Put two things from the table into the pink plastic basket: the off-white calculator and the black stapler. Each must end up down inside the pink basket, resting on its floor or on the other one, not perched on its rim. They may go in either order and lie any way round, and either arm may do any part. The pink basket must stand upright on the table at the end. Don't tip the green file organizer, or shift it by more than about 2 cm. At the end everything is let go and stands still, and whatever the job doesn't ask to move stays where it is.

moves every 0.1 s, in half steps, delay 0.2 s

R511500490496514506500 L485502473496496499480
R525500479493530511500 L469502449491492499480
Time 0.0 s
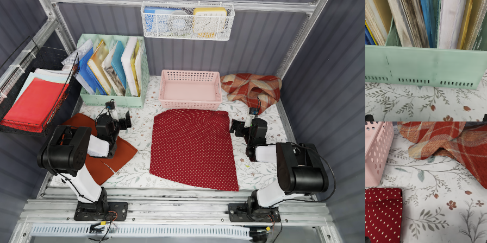C556 R579695386501543590599510494092 L427692394497526596600500504092

R524498482493528511500 L474500452494494500489
R531496477492536513500 L465490450496492499500
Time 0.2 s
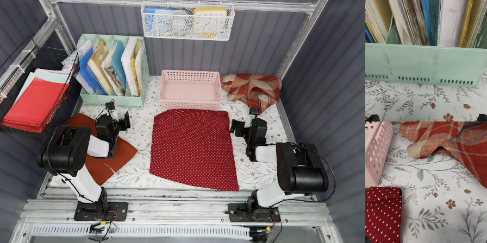C556 R579696385503544590599511491092 L427693392496528596600500504078

R535502472488542516500 L464494448493490498500
R540502468487550519500 L458502434491488499500
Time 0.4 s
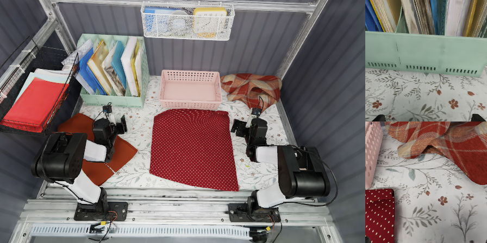C556 R581695384508546589598513484092 L424693388494530595600500506073

R544496467488554521500 L459500433491490499500
R546492468490558520500 L463506436489490497500
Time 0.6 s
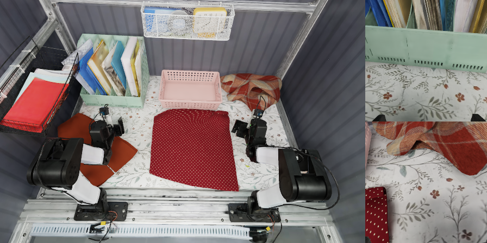C556 R583696382514549586595516475092 L421692384491531595600500509072

R548492467490558520500 L466508440487492498500
R550496465487558519500 L470510440486494496500
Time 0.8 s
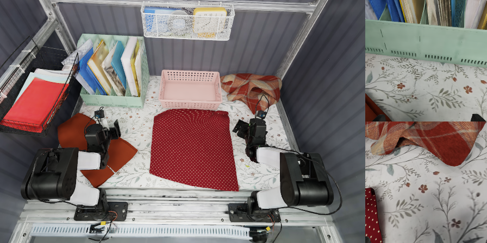C556 R586696379522553582591519463092 L417692379488533594599499513072

R548498461485558519500 L472516440486494496500
R548496459485558519500 L475520441484496497500
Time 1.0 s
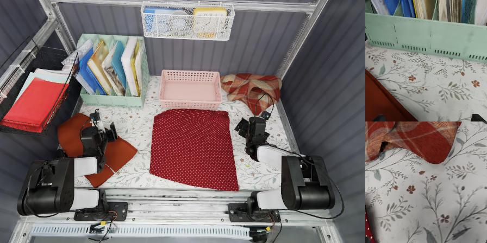C556 R589696377530556577584523451092 L414691374485534593599499517072

R547496457487560519500 L478522444484496497500
R550496454487560517500 L478520446484496497500
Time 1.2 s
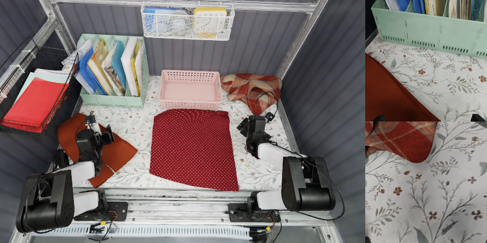C556 R592696375536561571576525440092 L411691370482536592598498520072

R550496452485560518500 L481522447484498497500
R551498450485560518500 L481522447484498497500
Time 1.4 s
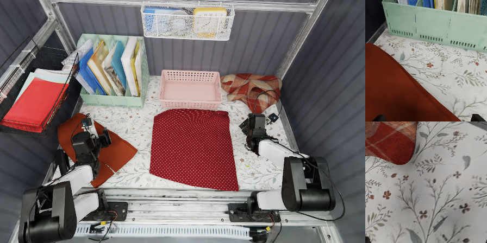C556 R594695373541565564567527430092 L408691366480538590597498523072

R550504448482560516500 L483524449484498497500
R549510444480560517500 L485524448484498495500
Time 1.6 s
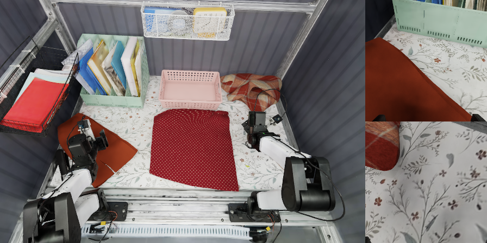C556 R597694372545568557556529422092 L405691362478540589597498525072

R547512443478558516500 L486524450484498495500
R547508443478558516500 L485524448484498495500
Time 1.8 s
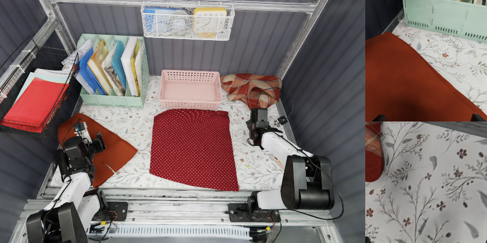C556 R600694369548572549543529415092 L403691358475542588596498528072

R547504443478558516500 L485524448484500495500
R544504442478558516500 L485520448484500495500
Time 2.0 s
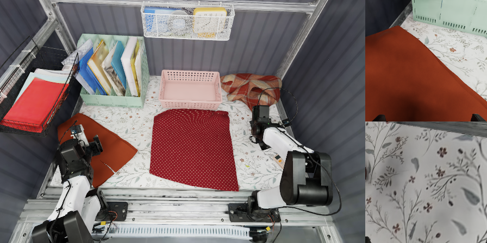C556 R603695367550577540530528409092 L400691355473544586595498531072

R542504440478556516500 L486518450485500494500
R537506438478554518500 L486512452485502494500
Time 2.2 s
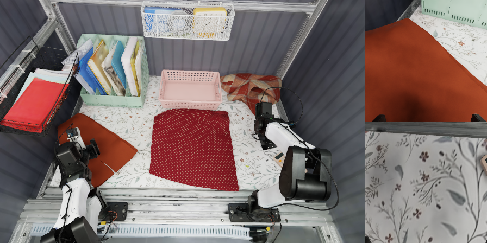C556 R606694365551580530515526405092 L397692350471547583594498534072

R535504438479554519500 L486504456488502495500
R531504440477554520500 L487498460490502495500
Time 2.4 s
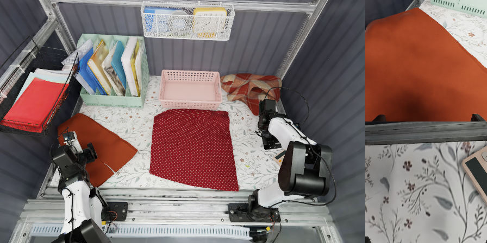C556 R610694362551583520501523403092 L395694346469551581593498537072

R530504442477554520500 L488494464492504496500
R527504441475552521500 L488494464492502496500
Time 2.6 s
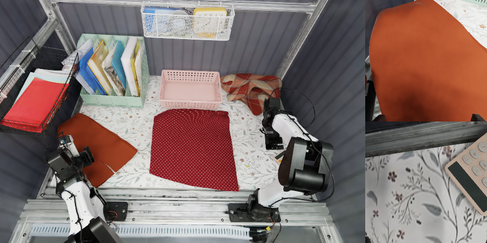C556 R613694359549586511487520403092 L392695341467554578592498540072

R524504438476552523500 L488492464493504498500
R524502438476552523500 L489490466495504497500
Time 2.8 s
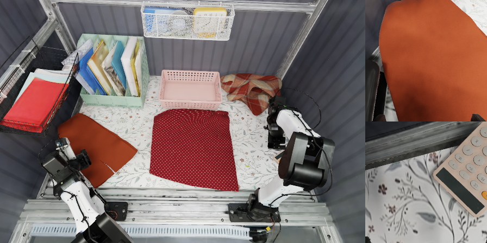C556 R616694357546589503473516405092 L390696338466557575591498542072

R521500436476552523500 L486488464495504497500
R519500437474552523500 L487490466495504497500
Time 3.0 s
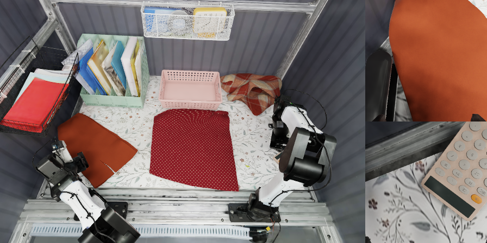C556 R619695355541591494461512409092 L388696334465559573589498545072

R517500436475552525500 L487490466496504499500
R514498439474548523500 L489494468495504497500
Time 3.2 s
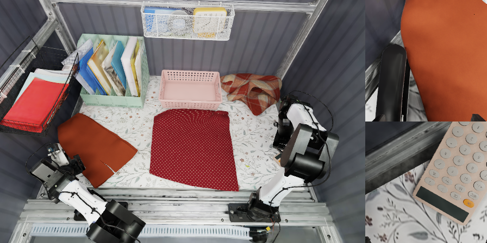C556 R622695352535593487448507415092 L385696330463560571588499547072

R508498441476544523500 L491492471496506499500
R502496447477536520500 L493488479497508499500
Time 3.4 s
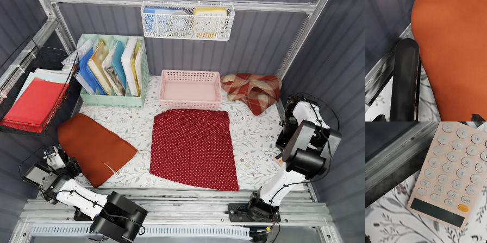C556 R626695350528594480438502422092 L383696327462562568587499550072

R498496450478530518500 L495488485498508501500
R496496455478524516500 L497488490500508500500
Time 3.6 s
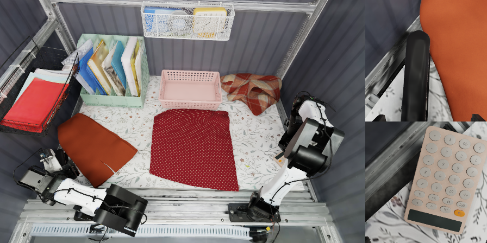C556 R628695348521595476430498429092 L381696323461564566586499551072

R493494460480520515500 L498488492501506502500
R494494462482518514500 L496486493
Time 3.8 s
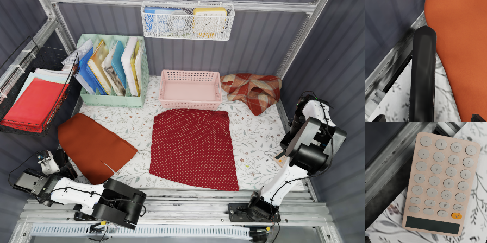C556 R629695346517595473425494434092 L380696321462566565586499551072

R494494462482518514500 L496486493503504501500
R496494461481516513500 L494486494
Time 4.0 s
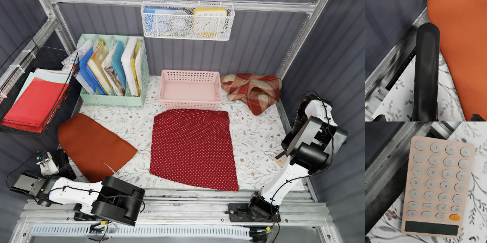C556 R629695345513595471422492438092 L380697320462566564586500551072

R493494465481514513500 L497486497502504499500
R489496468482510510500 L501486502
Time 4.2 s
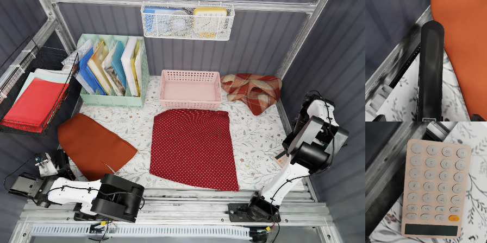C556 R630695344510595470420490441092 L379697319461567563585500552072

R488494470484506509500 L502484506504506501500
R486494471486504509500 L502486506504504501500
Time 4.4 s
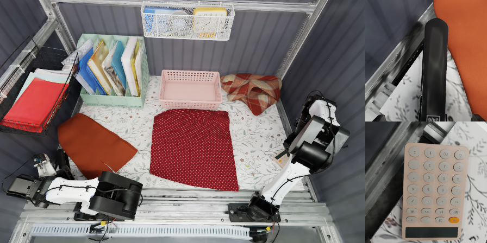C556 R631695344508595469418488443092 L378697318462568563585500552072

R489494472485504507500 L502486506505504503500
R489494472485504507500 L502484506505504503500
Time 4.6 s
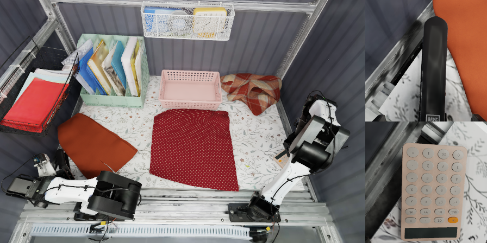C556 R631695344508595468418488444092 L378697318462568563585499552072

R489494474485502507500 L502486506504504501500
R491496480489502506500 L501490504
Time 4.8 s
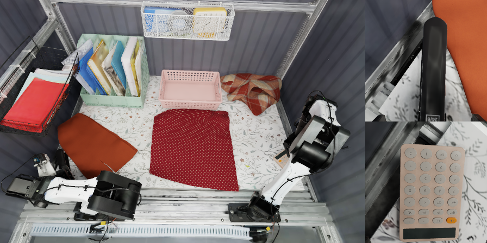C556 R630695343507594467418487445092 L378697318463568563586499552072

R495496485492500502500 L501494504
R498496492
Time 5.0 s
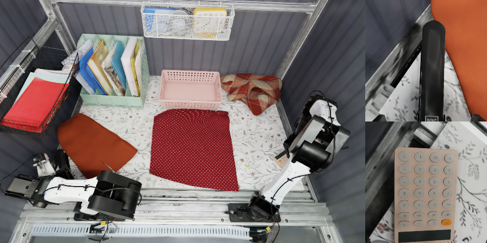C556 R630695341505593465418484446092 L378696319463567564586499551072

hold
hold
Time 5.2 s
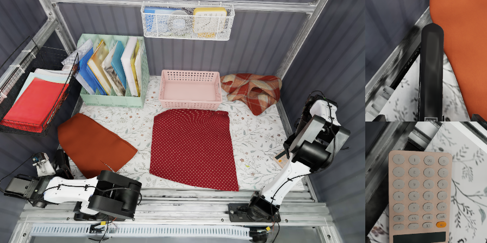C556 R629695340503593463418482447092 L379695319463567565586499550072

hold
hold
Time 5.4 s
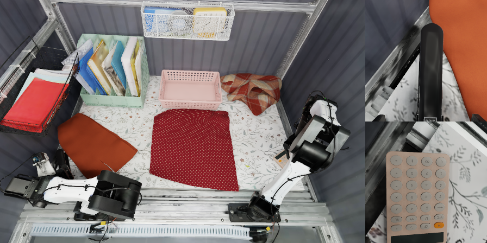C556 R629694340503592462418481447092 L379695319463567565586499550072

hold
hold
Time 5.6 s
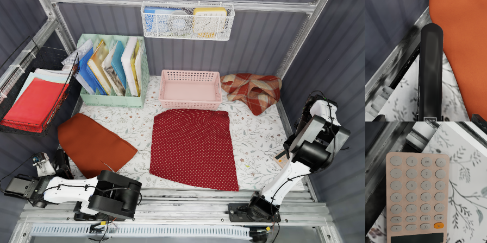C556 R629694340503592462418481447092 L379695319463567565586499550072

hold
hold
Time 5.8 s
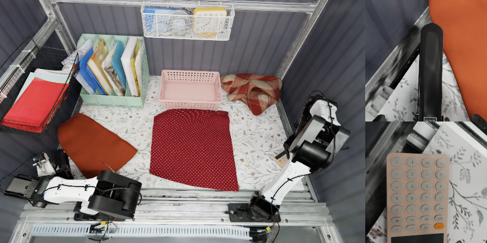C556 R629694340504592462418481447092 L379695319463567565586499550072

R506530500500502500500 L495512510
R510560499 L490522520498502501500
R510570497500504500500 L488526521
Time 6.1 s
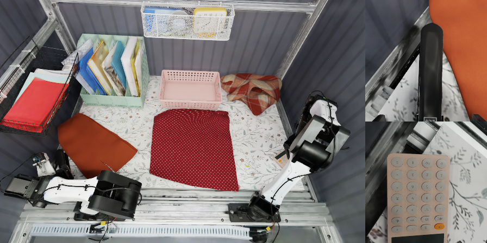C556 R629694340504592462418481447092 L379695319463566565586499550072

R508578493 L484540522496498499500
R511574496 L478546524494496500500
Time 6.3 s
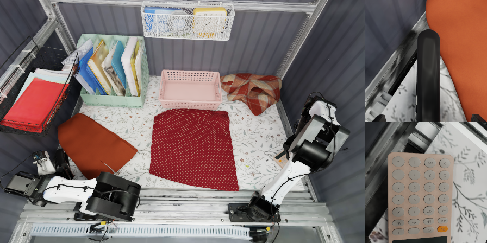C556 R629698340503592461417481447092 L378695321464565567588499548072

R508560498 L474548530494496500500
R506548498 L469542527495494504500
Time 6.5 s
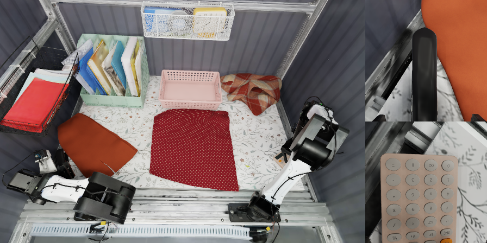C556 R630703339502592460417480448092 L378698324467567567589497546072

R504532501 L470530516496492506500
R502522499506498498500 L472524511498492507500
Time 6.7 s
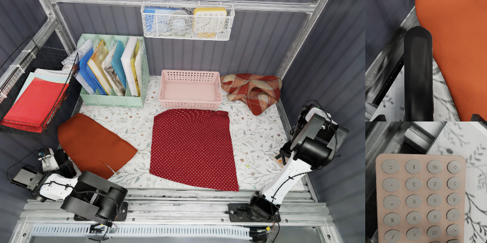C556 R630707338502592460417480449092 L378702327470569566589496544072

R499518496503498497500 L474522511498494507500
R495516491 L482526510497496505500
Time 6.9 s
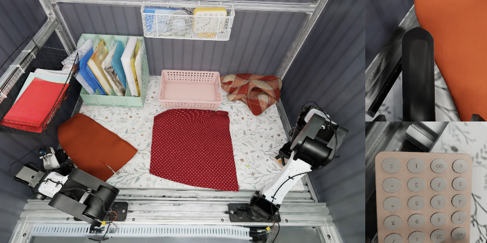C556 R630709339503592461416481448092 L376704329470569566589496545072

R496508495503500497500 L486526509495496504500
R497504497505500496500 L489520506495496504500
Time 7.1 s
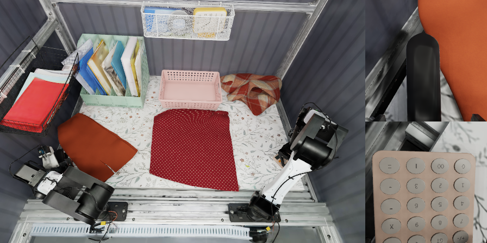C556 R630710338503592461416481448092 L374705330469568566589497545072

R497506499511500488500 L489516499497494503500
R497508499515500481500 L492512494497494503500
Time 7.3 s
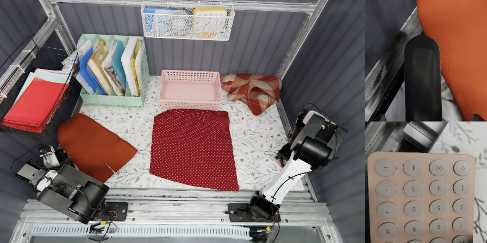C556 R630711338504592461416481448092 L374706332470569566590497544072

R500510500517500475500 L494512494497494503500
R504512505519500473500 L498514492496494501500
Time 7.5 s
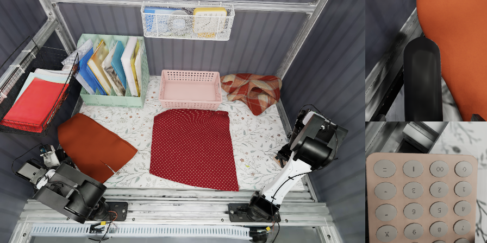C556 R630712337505592462416484448092 L373707332469568566590498544072

R503510510517500480500 L499514492496494499500
R503506510513500487500 L502514493
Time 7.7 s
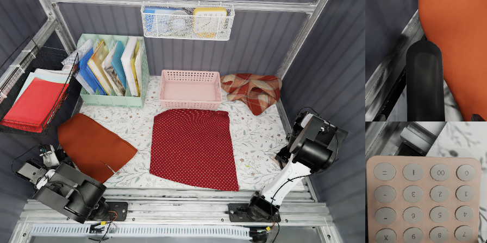C556 R629713336511593465415490448092 L373706332468568566590498544072

R503504510510500492500 L501508496
R503502510509500495500 L501504497
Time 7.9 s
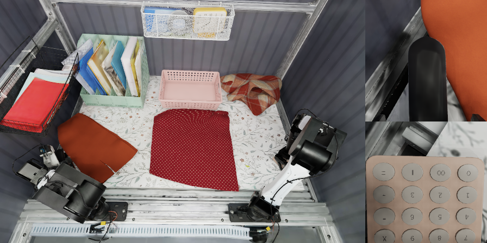C556 R629713336515593467415495448092 L373707332468569565589499546072

R500502506508500498500
R500500506508498498500
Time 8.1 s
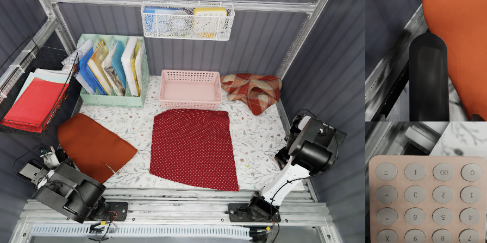C556 R630714336516593468415497448092 L373708331467569564589499546072

R497500505
R497498503
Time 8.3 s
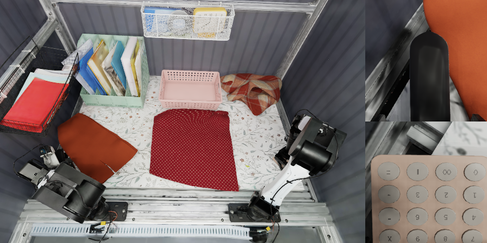C556 R630714336517593469415498448092 L373708331467569564588499547072

R497498503
R497498503
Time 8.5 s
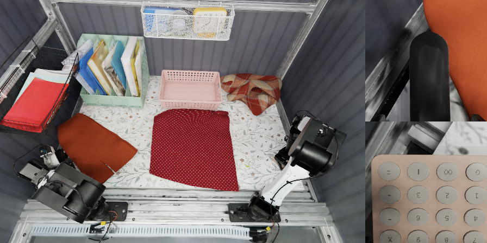C556 R630714336518594470415500448092 L373708331467569564588499547072

R497498503
hold
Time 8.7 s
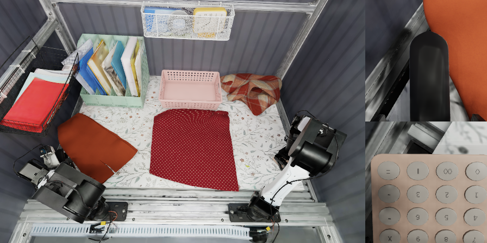C556 R630714337518594471414500448092 L373708331467569564588499547072

hold
hold
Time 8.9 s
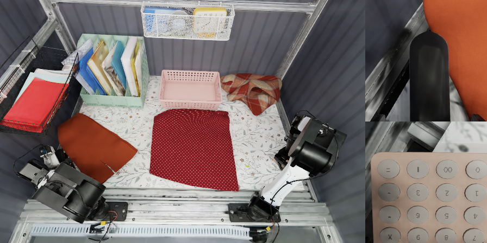C556 R630714337518594471414500448092 L373708331467569564588499547072

hold
hold
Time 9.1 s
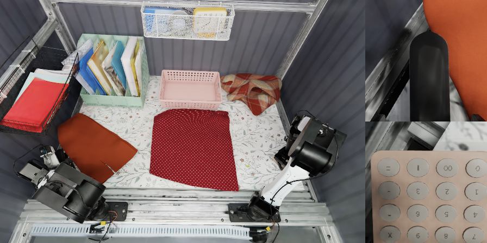C556 R630714337518594471415500448092 L373708331467569564588499547072

R499500498498500501460 L500500500500500500460
R499500498498500501460 L500500500500500500460
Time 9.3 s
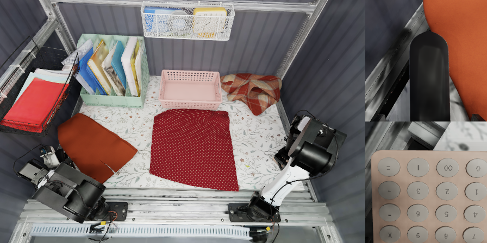C556 R630714337518594471415500448092 L373708331467569564588499547072

R501500497498500501460 L500500500500500500460
R501500497498500501460 L500500500501500502467
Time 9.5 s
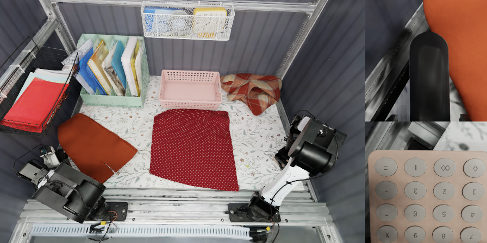C556 R630714337518594471415500448085 L373708331467569564588499547043

R502500499498500501460 L500500500500500500469
R500500500 L500500500500500500469
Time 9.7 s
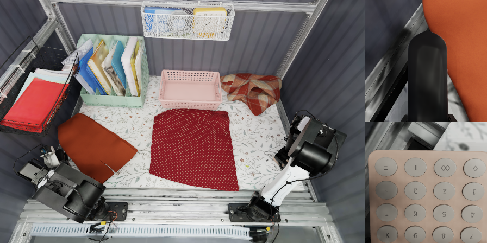C556 R630714337518594471415500448085 L373708331467569564589499547032

R499500498 L500500500500500500469
R498464501498498501490 L504472499
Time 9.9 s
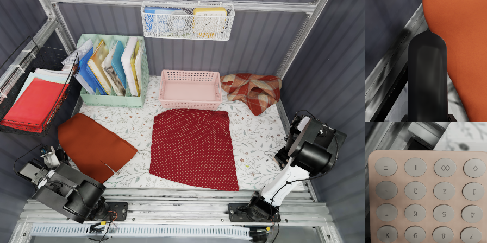C556 R630714337518594471415500447085 L373708331467569564589499547032

R495428504500496500490 L508444498
R480396517500480500490 L531418498501510502490
R464378526501464497490 L547398502503522503490
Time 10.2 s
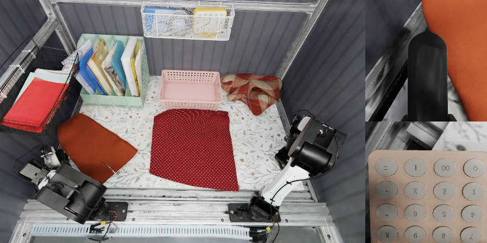C556 R629712337517594471415499447085 L374708331468570564588498547032

R465414516498470501490 L542424505503520503490
R478454497494482502490 L532460507501516497490
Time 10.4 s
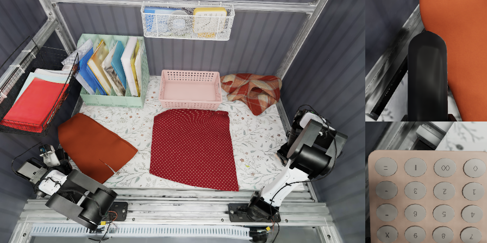C556 R629704340519594474418501443085 L376702330468570564589499546032

R495488485490494503490 L519488506500512494490
R502498487492498501490 L507488508503508497490
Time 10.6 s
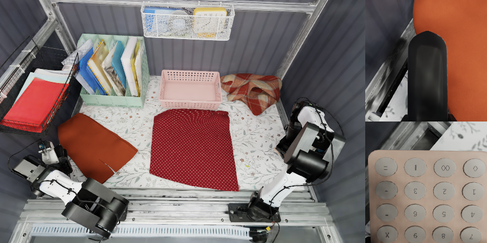C556 R625697343522595477424503435085 L379696330469569565590501543032

R506498492 L495478512508508504490
R507498496 L490472516509506508490
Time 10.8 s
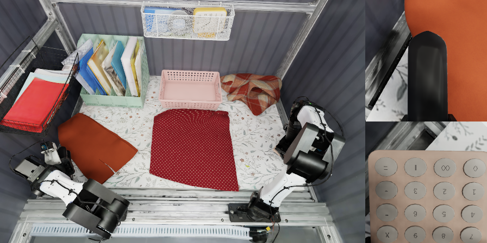C556 R624696342522595476425500434085 L381698329472572564591498541032

R508500498 L490472516509506508490
R508500498 L489478512506504506490
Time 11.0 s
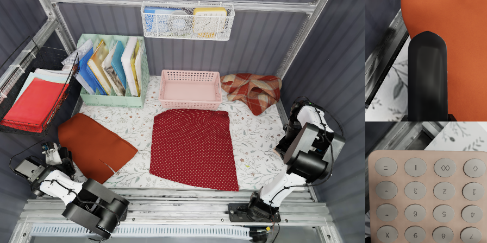C556 R624696341521594475425499434085 L382698329474572564592497540032

R508500499 L492486507504502505490
R504500501 L495494504
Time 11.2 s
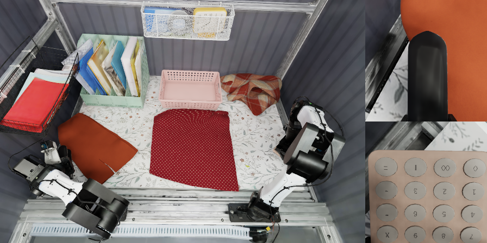C556 R624696341521594475425499434085 L381696330474571566592498539032

L496498501
L496498499
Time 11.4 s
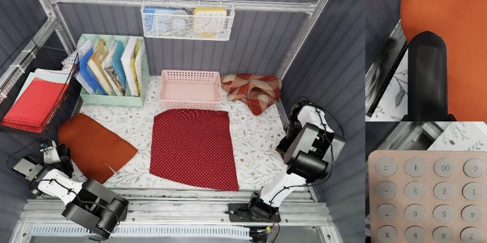C556 R624695341522594474425500434085 L381695331474570567592498538032

hold
hold
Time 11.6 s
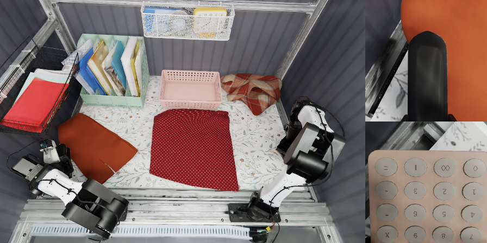C556 R625695341523594474425500434085 L381695331473569567592499538032

hold
hold
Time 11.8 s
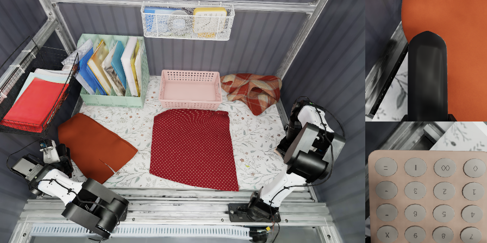C556 R625695341523594474425500434085 L381694331473569567592499538032

hold
hold
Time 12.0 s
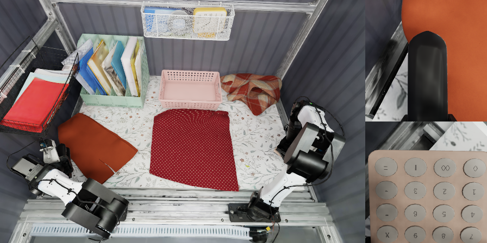C556 R625696341522594474425500434085 L381694331473569567592499538032

R487498511502488499490 L529500512502506499490
R471496522501476497490 L557500521506512500490
R468494525503470497490 L571500523506512500490
R457492535504460494490 L578512519505510496490
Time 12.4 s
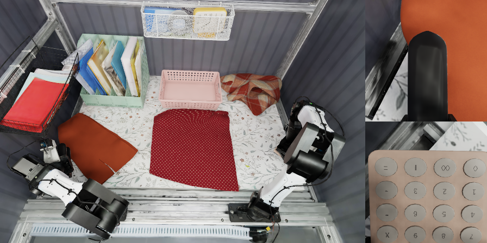C556 R624696342523594474426499433085 L382693332474568568593500536032

R455490538506454492490 L579522516499506492490
R451484543508450491490 L575526516497504490490
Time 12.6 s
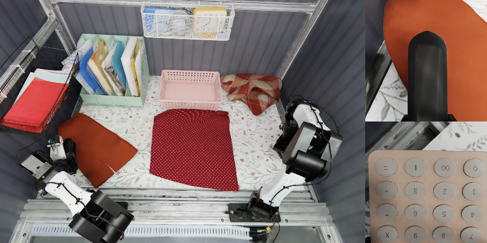C556 R621696344525594475432499426085 L388691336477564573596502529032

R450480548510446491490 L568526514496500493490
R452482547510446491490 L552524511496496493490
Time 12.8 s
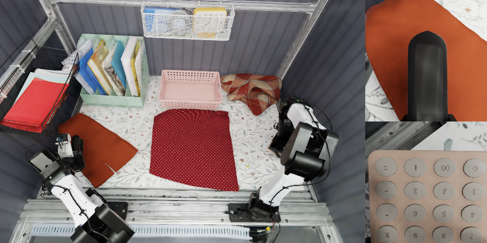C556 R617696347529593478442499419085 L396690339482562576598502522032

R452482547510446491490 L544524511494494496490
R452482547510446491490 L536520514495492497490
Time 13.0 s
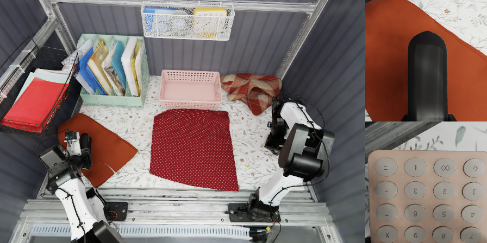C556 R612695351533593484454501411085 L403691341487562578599500516032

R453482549510446491490 L533514519497492499490
R453480549510446491490 L529508524501490502490
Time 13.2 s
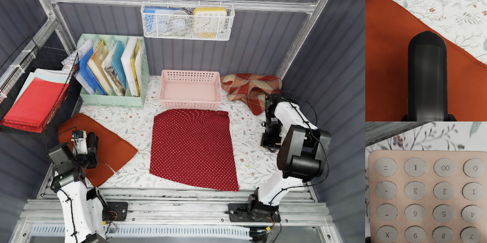C556 R608694354536593489467502406085 L409691343491562578599499512032

R452480551510446491490 L526504529501490504490
R450480552512444492490 L531502536503492503490
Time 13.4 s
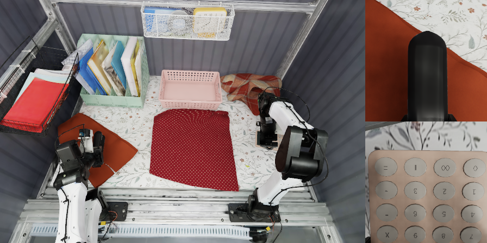C556 R603693358539592495480503402085 L414692345495563577600498508032

R450478554512444492490 L534500541501492504490
R454478553512448492490 L535490550506492504490
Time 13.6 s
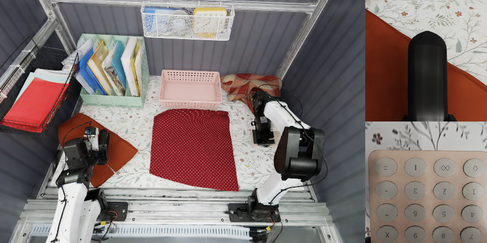C556 R599693361540591500494503400085 L420692347498563578600498504032

R455478550512450492490 L536476560508492506490
R464478543513460494490 L524464560515490506490
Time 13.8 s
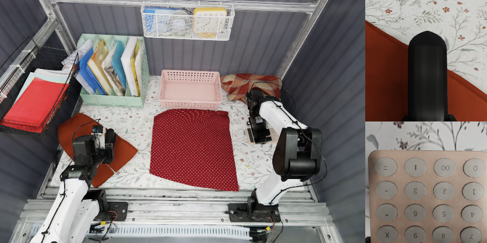C556 R595693364541591506508503400085 L426694349502566576600498499032

R464478545513460494490 L525456565516492505490
R465476547513460496490 L530456568516494503490
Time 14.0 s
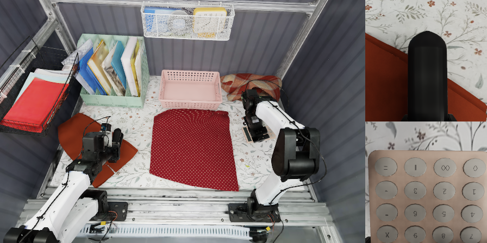C556 R591692367541590511520503402085 L431695352505568573600498495032

R465476547513462496490 L529464564512494505490
R461474548515462495490 L536464566511496503490
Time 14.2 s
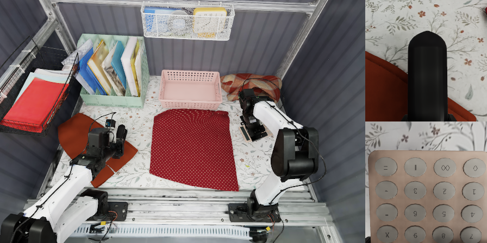C556 R589692369541590515529502404085 L435693356506567574600499493032

R458474552516460497490 L537466568509498503490
R458472553516460497490 L537468568509498503490
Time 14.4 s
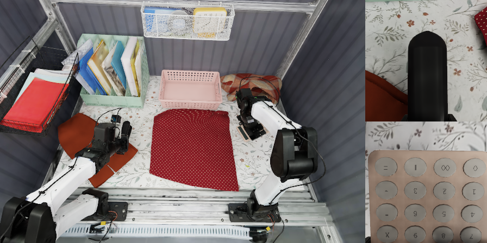C556 R586692371540590518538501408085 L440692361509567574599499489032

R459472555516460497490 L541468569509500503490
R457472556516460499490 L543468568507502502490
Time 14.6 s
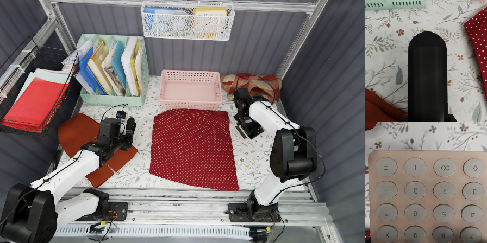C556 R583691373540589522547501412085 L444691365511567573599499486032

R453472557516460499490 L546470569505502503490
R451472558516460499490 L549470568505504503490
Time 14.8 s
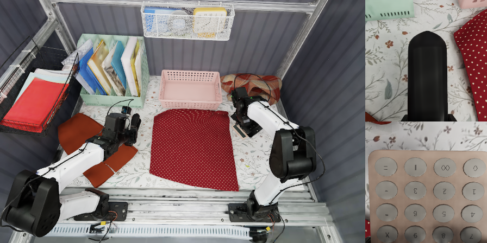C556 R581691375538589526555501416085 L449690370514567573598499483032

R448474559515460501490 L553476565505506503490
R448476559515460501490 L553480560503506503490
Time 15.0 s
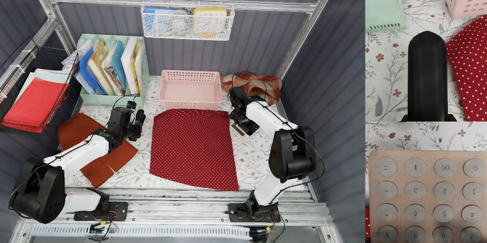C556 R578690377537588530562500422085 L454688375516567572598499480032

R444480560513458502490 L553482560501506504490
R442482561513456502490 L555482560501508504490
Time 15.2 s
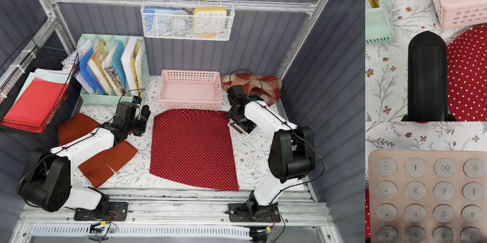C556 R576689380536587534569500428085 L459686380518567572597499477032

R441482559514458504490 L549486554499508504490
R440480562514456504490 L548492552497510505490
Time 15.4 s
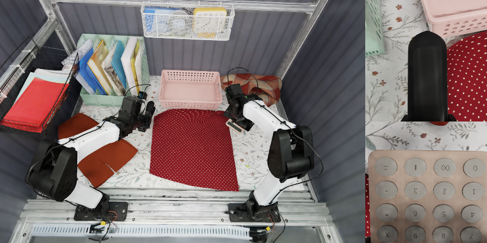C556 R573688382533587537575499434085 L465684386521566572596498473032

R436478563514452504490 L550496551496510508490
R439478560515456506490 L543498543496510508490
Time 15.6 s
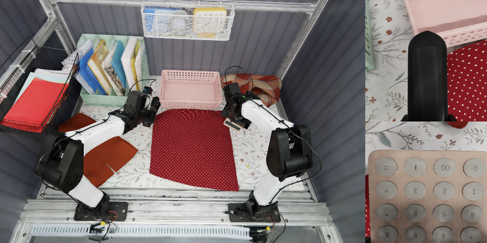C556 R570688384531586540581498442085 L470682391524566571595498470032

R434476561515454506490 L545498542496510508490
R431474565514450504490 L546496544494510506490
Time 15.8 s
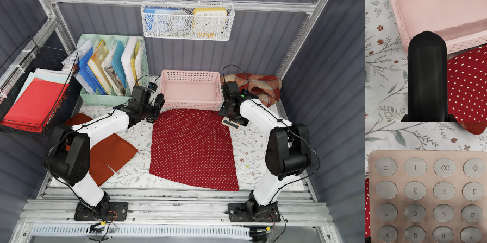C556 R567688387527586543587497450085 L475681395526566570594498466032

R437474558515458506490 L535500537496506506490
R432474562515454506490 L531496543496504508490
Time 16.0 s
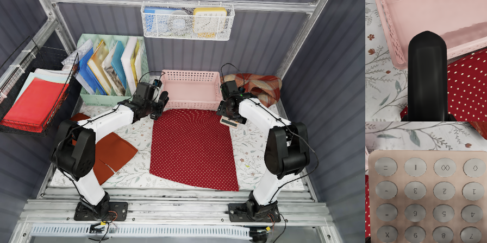C556 R564688389523586545591497459085 L479680399529567568593498463032

R426474564515448506490 L526496546496502508490
R421464580516458505490 L526494561496500508490
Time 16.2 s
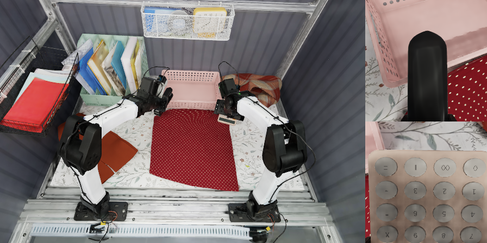C556 R561687392519586547595496468085 L483679403531567567592498460032

R418456592519468506490 L523494564498500507490
R432458577518480509490 L512504542496498508490
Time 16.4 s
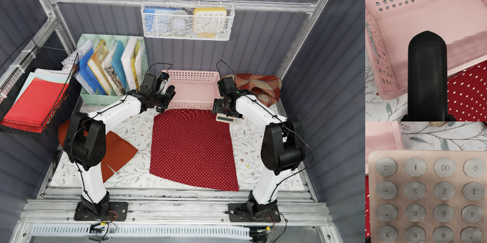C556 R558687396515586548597495478085 L486677408532567567591498459032

R442460574516486510490 L507510542496498508490
R448466572511490507490 L507512548496496508490
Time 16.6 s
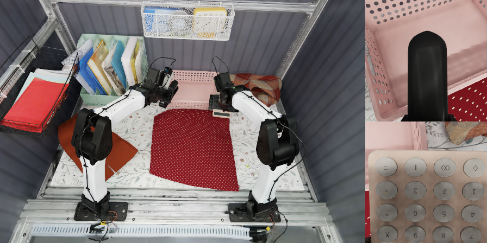C556 R553684402512585552599495485085 L489676413533567567591498458032

R455472561511492507490 L503512541498496507490
R453476564511492507490 L502514546499496504490
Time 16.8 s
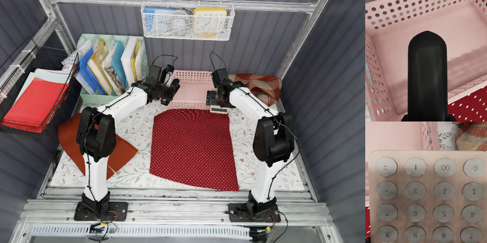C556 R550682407511584554599496486085 L491675416533567566590498457032

R457478562508492506490 L501516548497496505490
R455478582511490507490 L505518566
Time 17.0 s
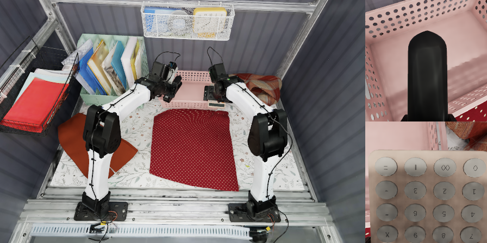C556 R547681412510583555599496487085 L493675420534567567590498456032

R454484584513490506490 L500524571499496504490
R456498577509488508490 L494538565498496507490
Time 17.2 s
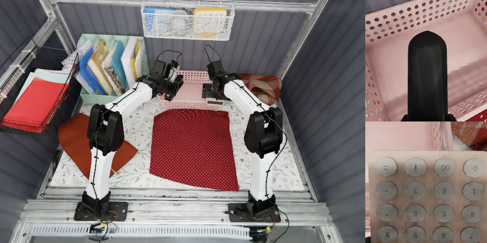C556 R545680417510583555599496488085 L495675424535566566590498456032

R457506575509486508490 L493546561498494507490
R457524575507482508490 L493560557498494507490
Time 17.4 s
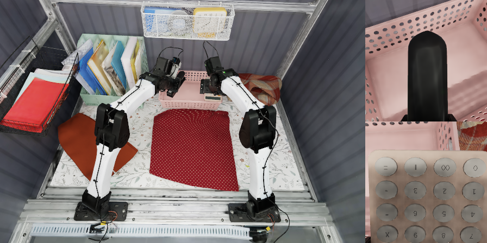C556 R543680423509582557599496489085 L497676430535565567589498455032

R458538572504480507490 L495568554497494505490
R465528553504484507490 L491556537496494506490
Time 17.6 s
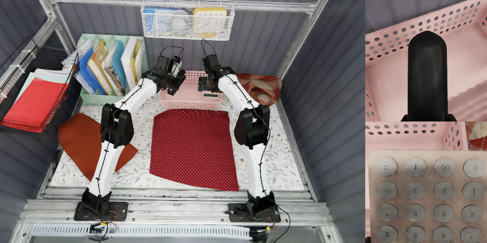C556 R541682429508581557600496491085 L498678435535565568589498455032

R466540543504482507490 L489562531496494506490
R467546536502482508490 L488566529497492505490
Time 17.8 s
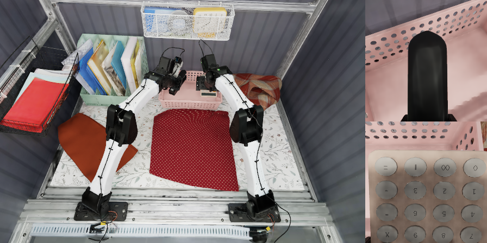C556 R539686434507582557600496494085 L499683439535565567589498455032

R466550545506480511490 L492568532499492504490
R469540546508484512490 L491562530499492504490
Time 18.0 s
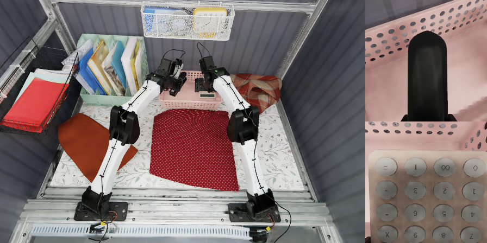C556 R538691435506583555600495497085 L500687441535566567589498455032

R473538538508486510490 L489558525499490504490
R474524538510488511490 L487548519499490504490
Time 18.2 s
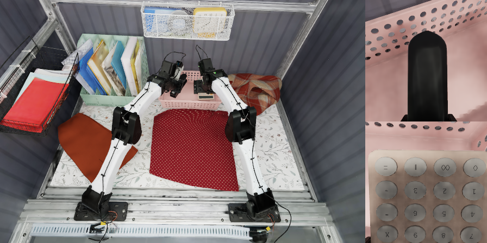C556 R536696436504584554600495501085 L500692443535567566589498455032

R473512538514488512490 L486540515501490504490
R474508538515488514490 L487534517503490503490
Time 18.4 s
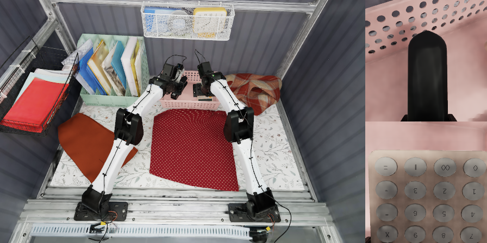C556 R536702437503586551600494503085 L501697444534568565589498455032

R476506537514490512490 L487534517503490503490
R479510532513490513490 L486538515501490504490
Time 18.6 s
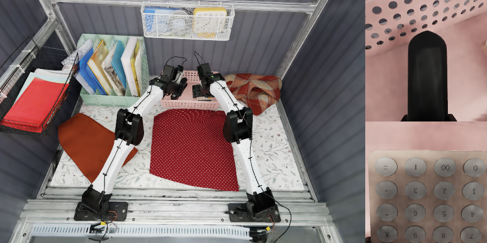C556 R535704438502586551600495505085 L501699444534568565589498455032

R479510532512492511490 L485544513499490504490
R480510530510492511490 L485546511499488504490
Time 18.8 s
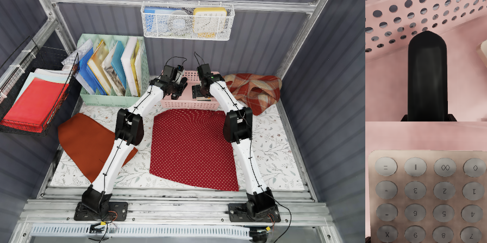C556 R535705438501586552600495506085 L501699444534567566589498455032

R480510530510492511490 L487540511501488504490
R480508530510492511490 L487534513501488504490
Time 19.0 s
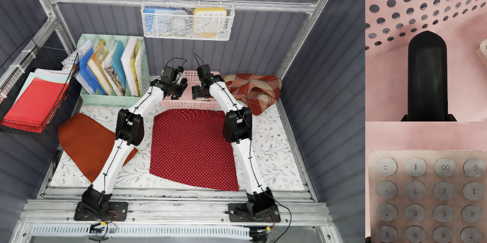C556 R534707438500586551600495507085 L501702444534568565589498455032

R481496531513494513490 L485528513501490504490
R481492531514494512490 L485520513503490503490
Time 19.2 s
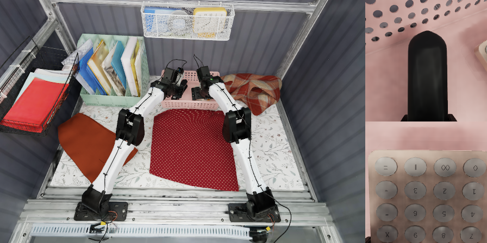C556 R534710438500587550600495508085 L501704445534568565590498456032

R482492529514494510490 L485514513503490503490
R481492527512494511490 L485508513504490505490
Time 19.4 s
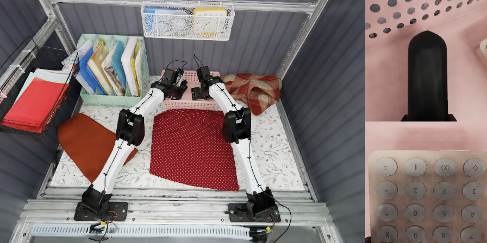C556 R534710439500586550600495509085 L501706445534568565590498456032

R483494525512496511490 L485510511504490505490
R483494525510496511490 L485510511504490505490
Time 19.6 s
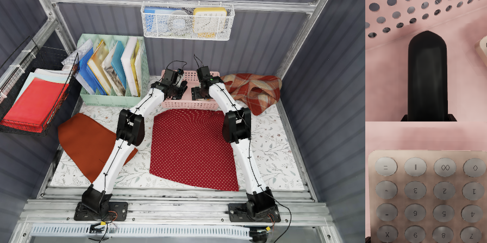C556 R534710439499586551600496509085 L501706445534568565590498456032

R486494521509496510490 L486512509501490504490
R489494518509498508490 L489512506501492502490
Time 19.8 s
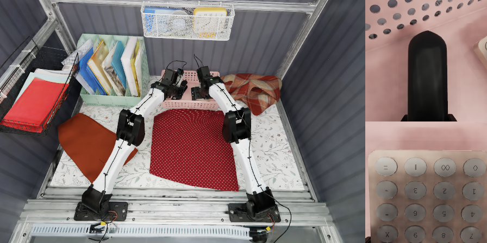C556 R533710440498586552599497509085 L501705445534568565590498456032

R492494515508498504490 L492514502
R496496508 L496510499
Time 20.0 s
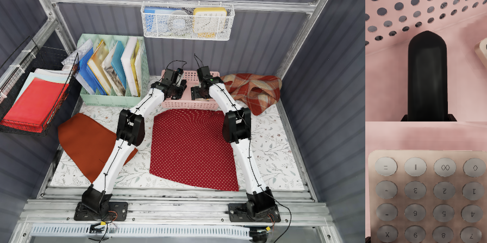C556 R532709441496585553599499510085 L500705446532567567591499458032

L497504499
hold
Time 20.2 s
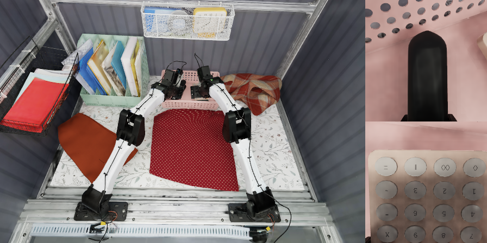C556 R532709442494583555599500511085 L500707446530568567591499459032

hold
L499500496
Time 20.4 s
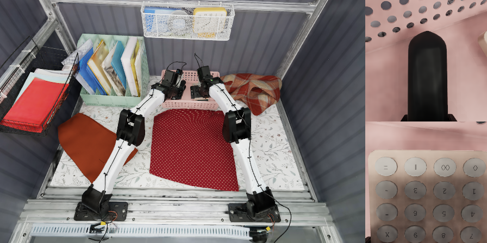C556 R532709442494583555599500511085 L500707446530567568592499460032

L501500496
L500500494
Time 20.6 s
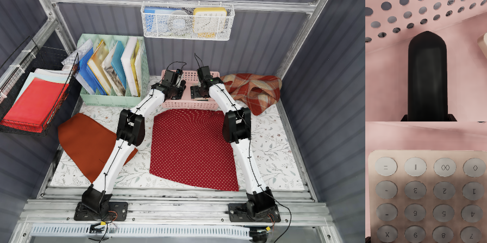C556 R532709442494583555599500511085 L500707447530567568592499460032

L498500494
L499500496
L499500496
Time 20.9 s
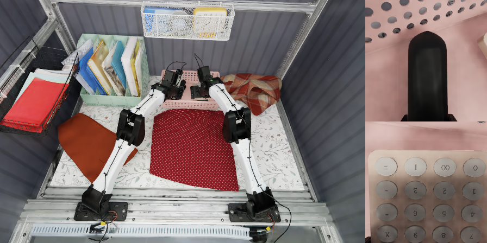C556 R532709442494583555599500511085 L500707447530567568592499460032

L499500496
R501498497500500500514 L499500496497502503520
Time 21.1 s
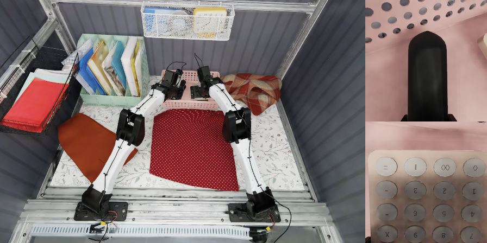C556 R532709442494583555599500511085 L500707447530567568592499460032

R501498497500500500508 L499500496497502503520
R501498497498500501507 L501498497498502501518
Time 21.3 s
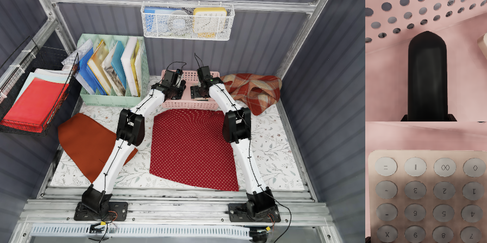C556 R532709442494583555599500511085 L500707446530567568592499460032

R499486503 L502506499
R499482504 L501516496
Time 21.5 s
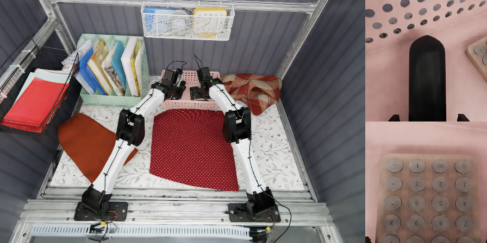C556 R532711442494584554599500511092 L500705446530567568592499460050

R499488504 L499514498
R501466502505500503500 L501470502506500498500
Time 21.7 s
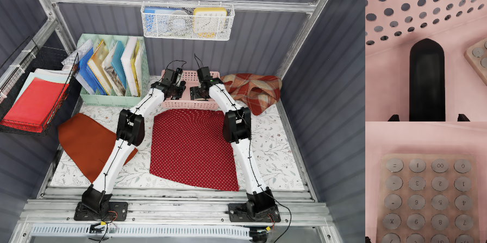C556 R532710442494583555599500511092 L500705446530567568592499460050

R497430505511500503500 L501428504511500496500
R497396505516500505500 L499388503517500493500
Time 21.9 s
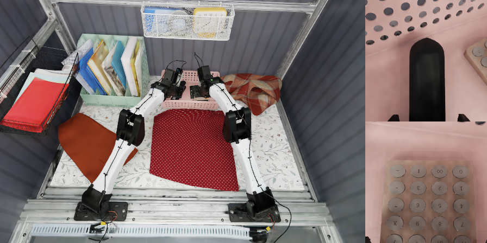C556 R532708442494583555599500511092 L500705446530567568591499460050

R497362505523500507500 L499346503524500490500
R497376505521500508500 L501354502522500489500
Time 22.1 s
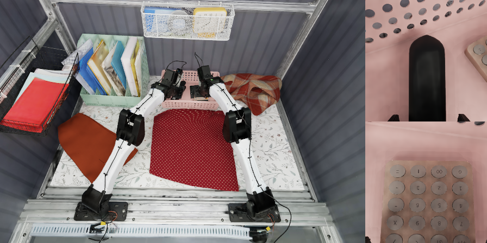C556 R532707442494583556599500511092 L500705446530568567591500460050

R499394492516500505500 L498366494520500491500
R500422481512500505500 L493394483517500493500
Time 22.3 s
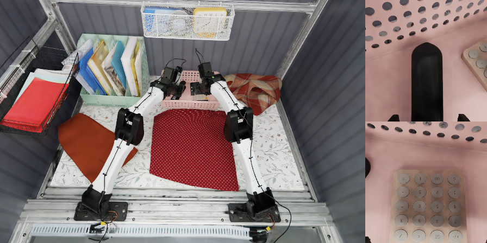C556 R532699443493580559599501511092 L499699446531566569591500459050

R502448461504500501500 L485424467509500495500
R502448455 L483428461509500495500
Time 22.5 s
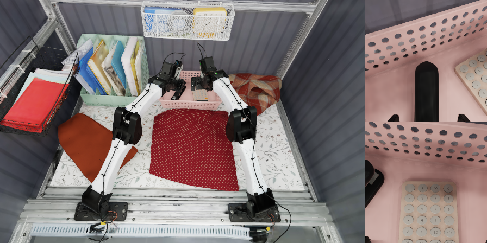C556 R532691442492578562599502511092 L499691445532562571591500459050

R500438454505502503500 L483420459511500494500
R501434458507502502500 L483416461513498494500
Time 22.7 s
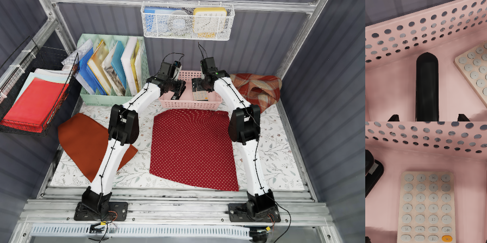C556 R533690438492579560599501511092 L497690441531565570591499460050

R500440466509502503500 L486420471513498494500
R496454468507502502500 L491428478513500494500
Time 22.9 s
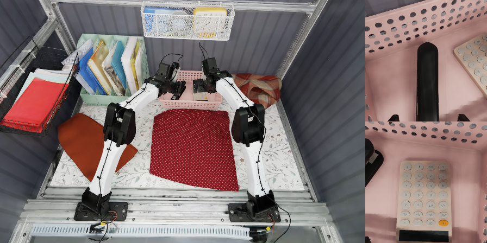C556 R534688434493580559599501511092 L495689437531566569592499460050

R493466471 L492440482511500494500
R489470474505502503500 L491450480508500498500
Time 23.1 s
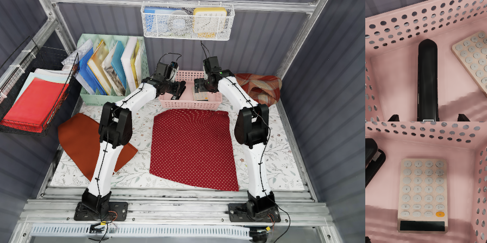C556 R535684431493580560599501511092 L494685435531565569592499460050

R490470476 L492452482508500498500
R492466482505502503500 L493448483510500497500
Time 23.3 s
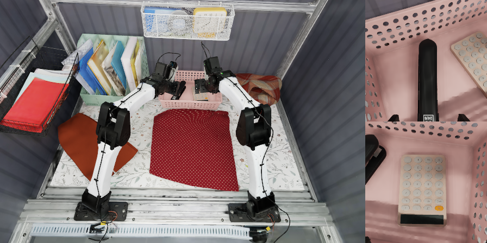C556 R536683428493580559599500511092 L493684433531565569592499460050

R494466483505502503500 L493448483509498495500
R494468481505502503500 L493448485509498495500
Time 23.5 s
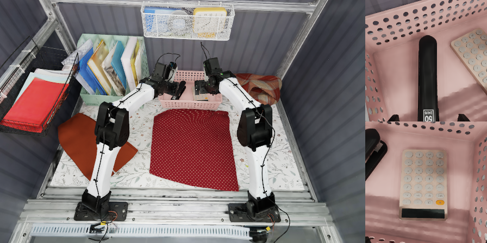C556 R535683426493581559599500511092 L492684432531566569591499460050

R494472477 L494448487509498495500
R493474479 L494450489509498495500
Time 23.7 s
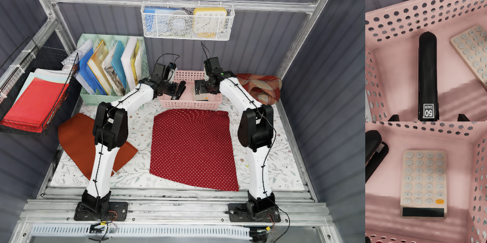C556 R535682426493580559599500511092 L492684430531566568591499460050

R491476486 L498452492511498494500
R491478492 L499454496511498494500
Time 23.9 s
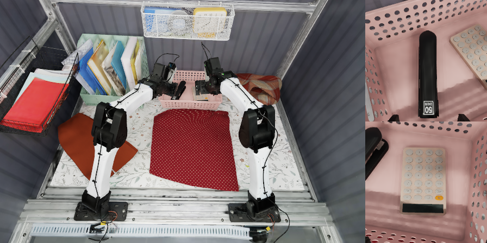C556 R536681424493581559599500511092 L491683429531566568591499460050

R492482494 L500456500511498494500
R492482494 L501454502511498494500
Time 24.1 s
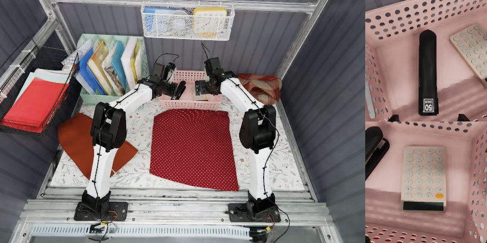C556 R536681424493580559599500512092 L491683428531566568591499460050

R492482494 L500456500509498495500
R493480498 L500460500510500497500
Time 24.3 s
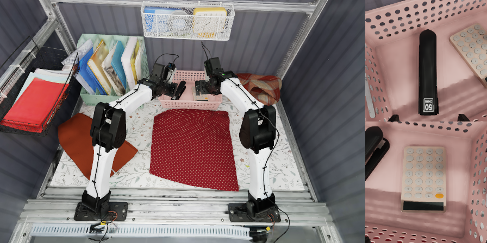C556 R536681423493581559599500511092 L491683428531566569591499460050

R494482502 L500470500508500498500
R499490503 L502488499
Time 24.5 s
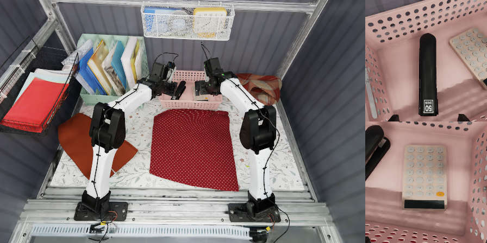C556 R535680423493580559599500511092 L491680428531564570592499460050

L502504499
L502514499
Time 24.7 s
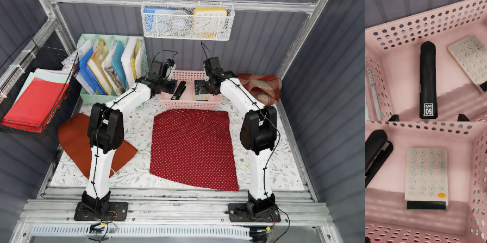C556 R535678423493579560599501511092 L491676429532562572592499460050

L502512499
L500512500
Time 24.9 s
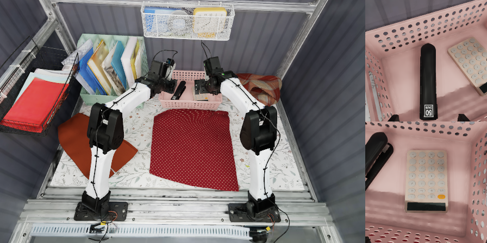C556 R535678423493579561599501510092 L491676429532561572592499460050

L500512500
L500512500
L500512500
L500512500
L500510500
L500510500
L500510500
L500510500
L500510500
L500510500
L500510500
L500510500
L500510500
L500508500
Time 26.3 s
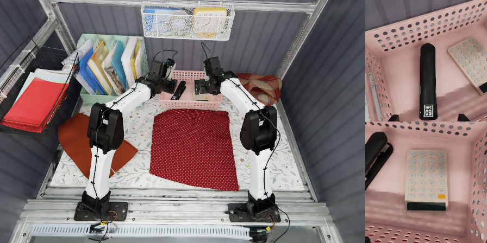C556 R535678423493579561599501510092 L491676429532561572592499460050

hold
hold
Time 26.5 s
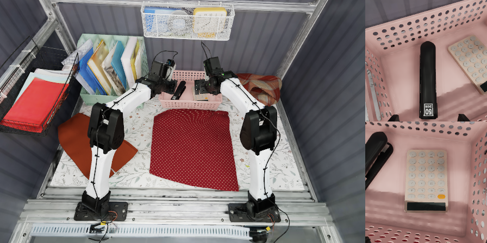C556 R535678423493579561599501510092 L491677429532562572592499460050

done
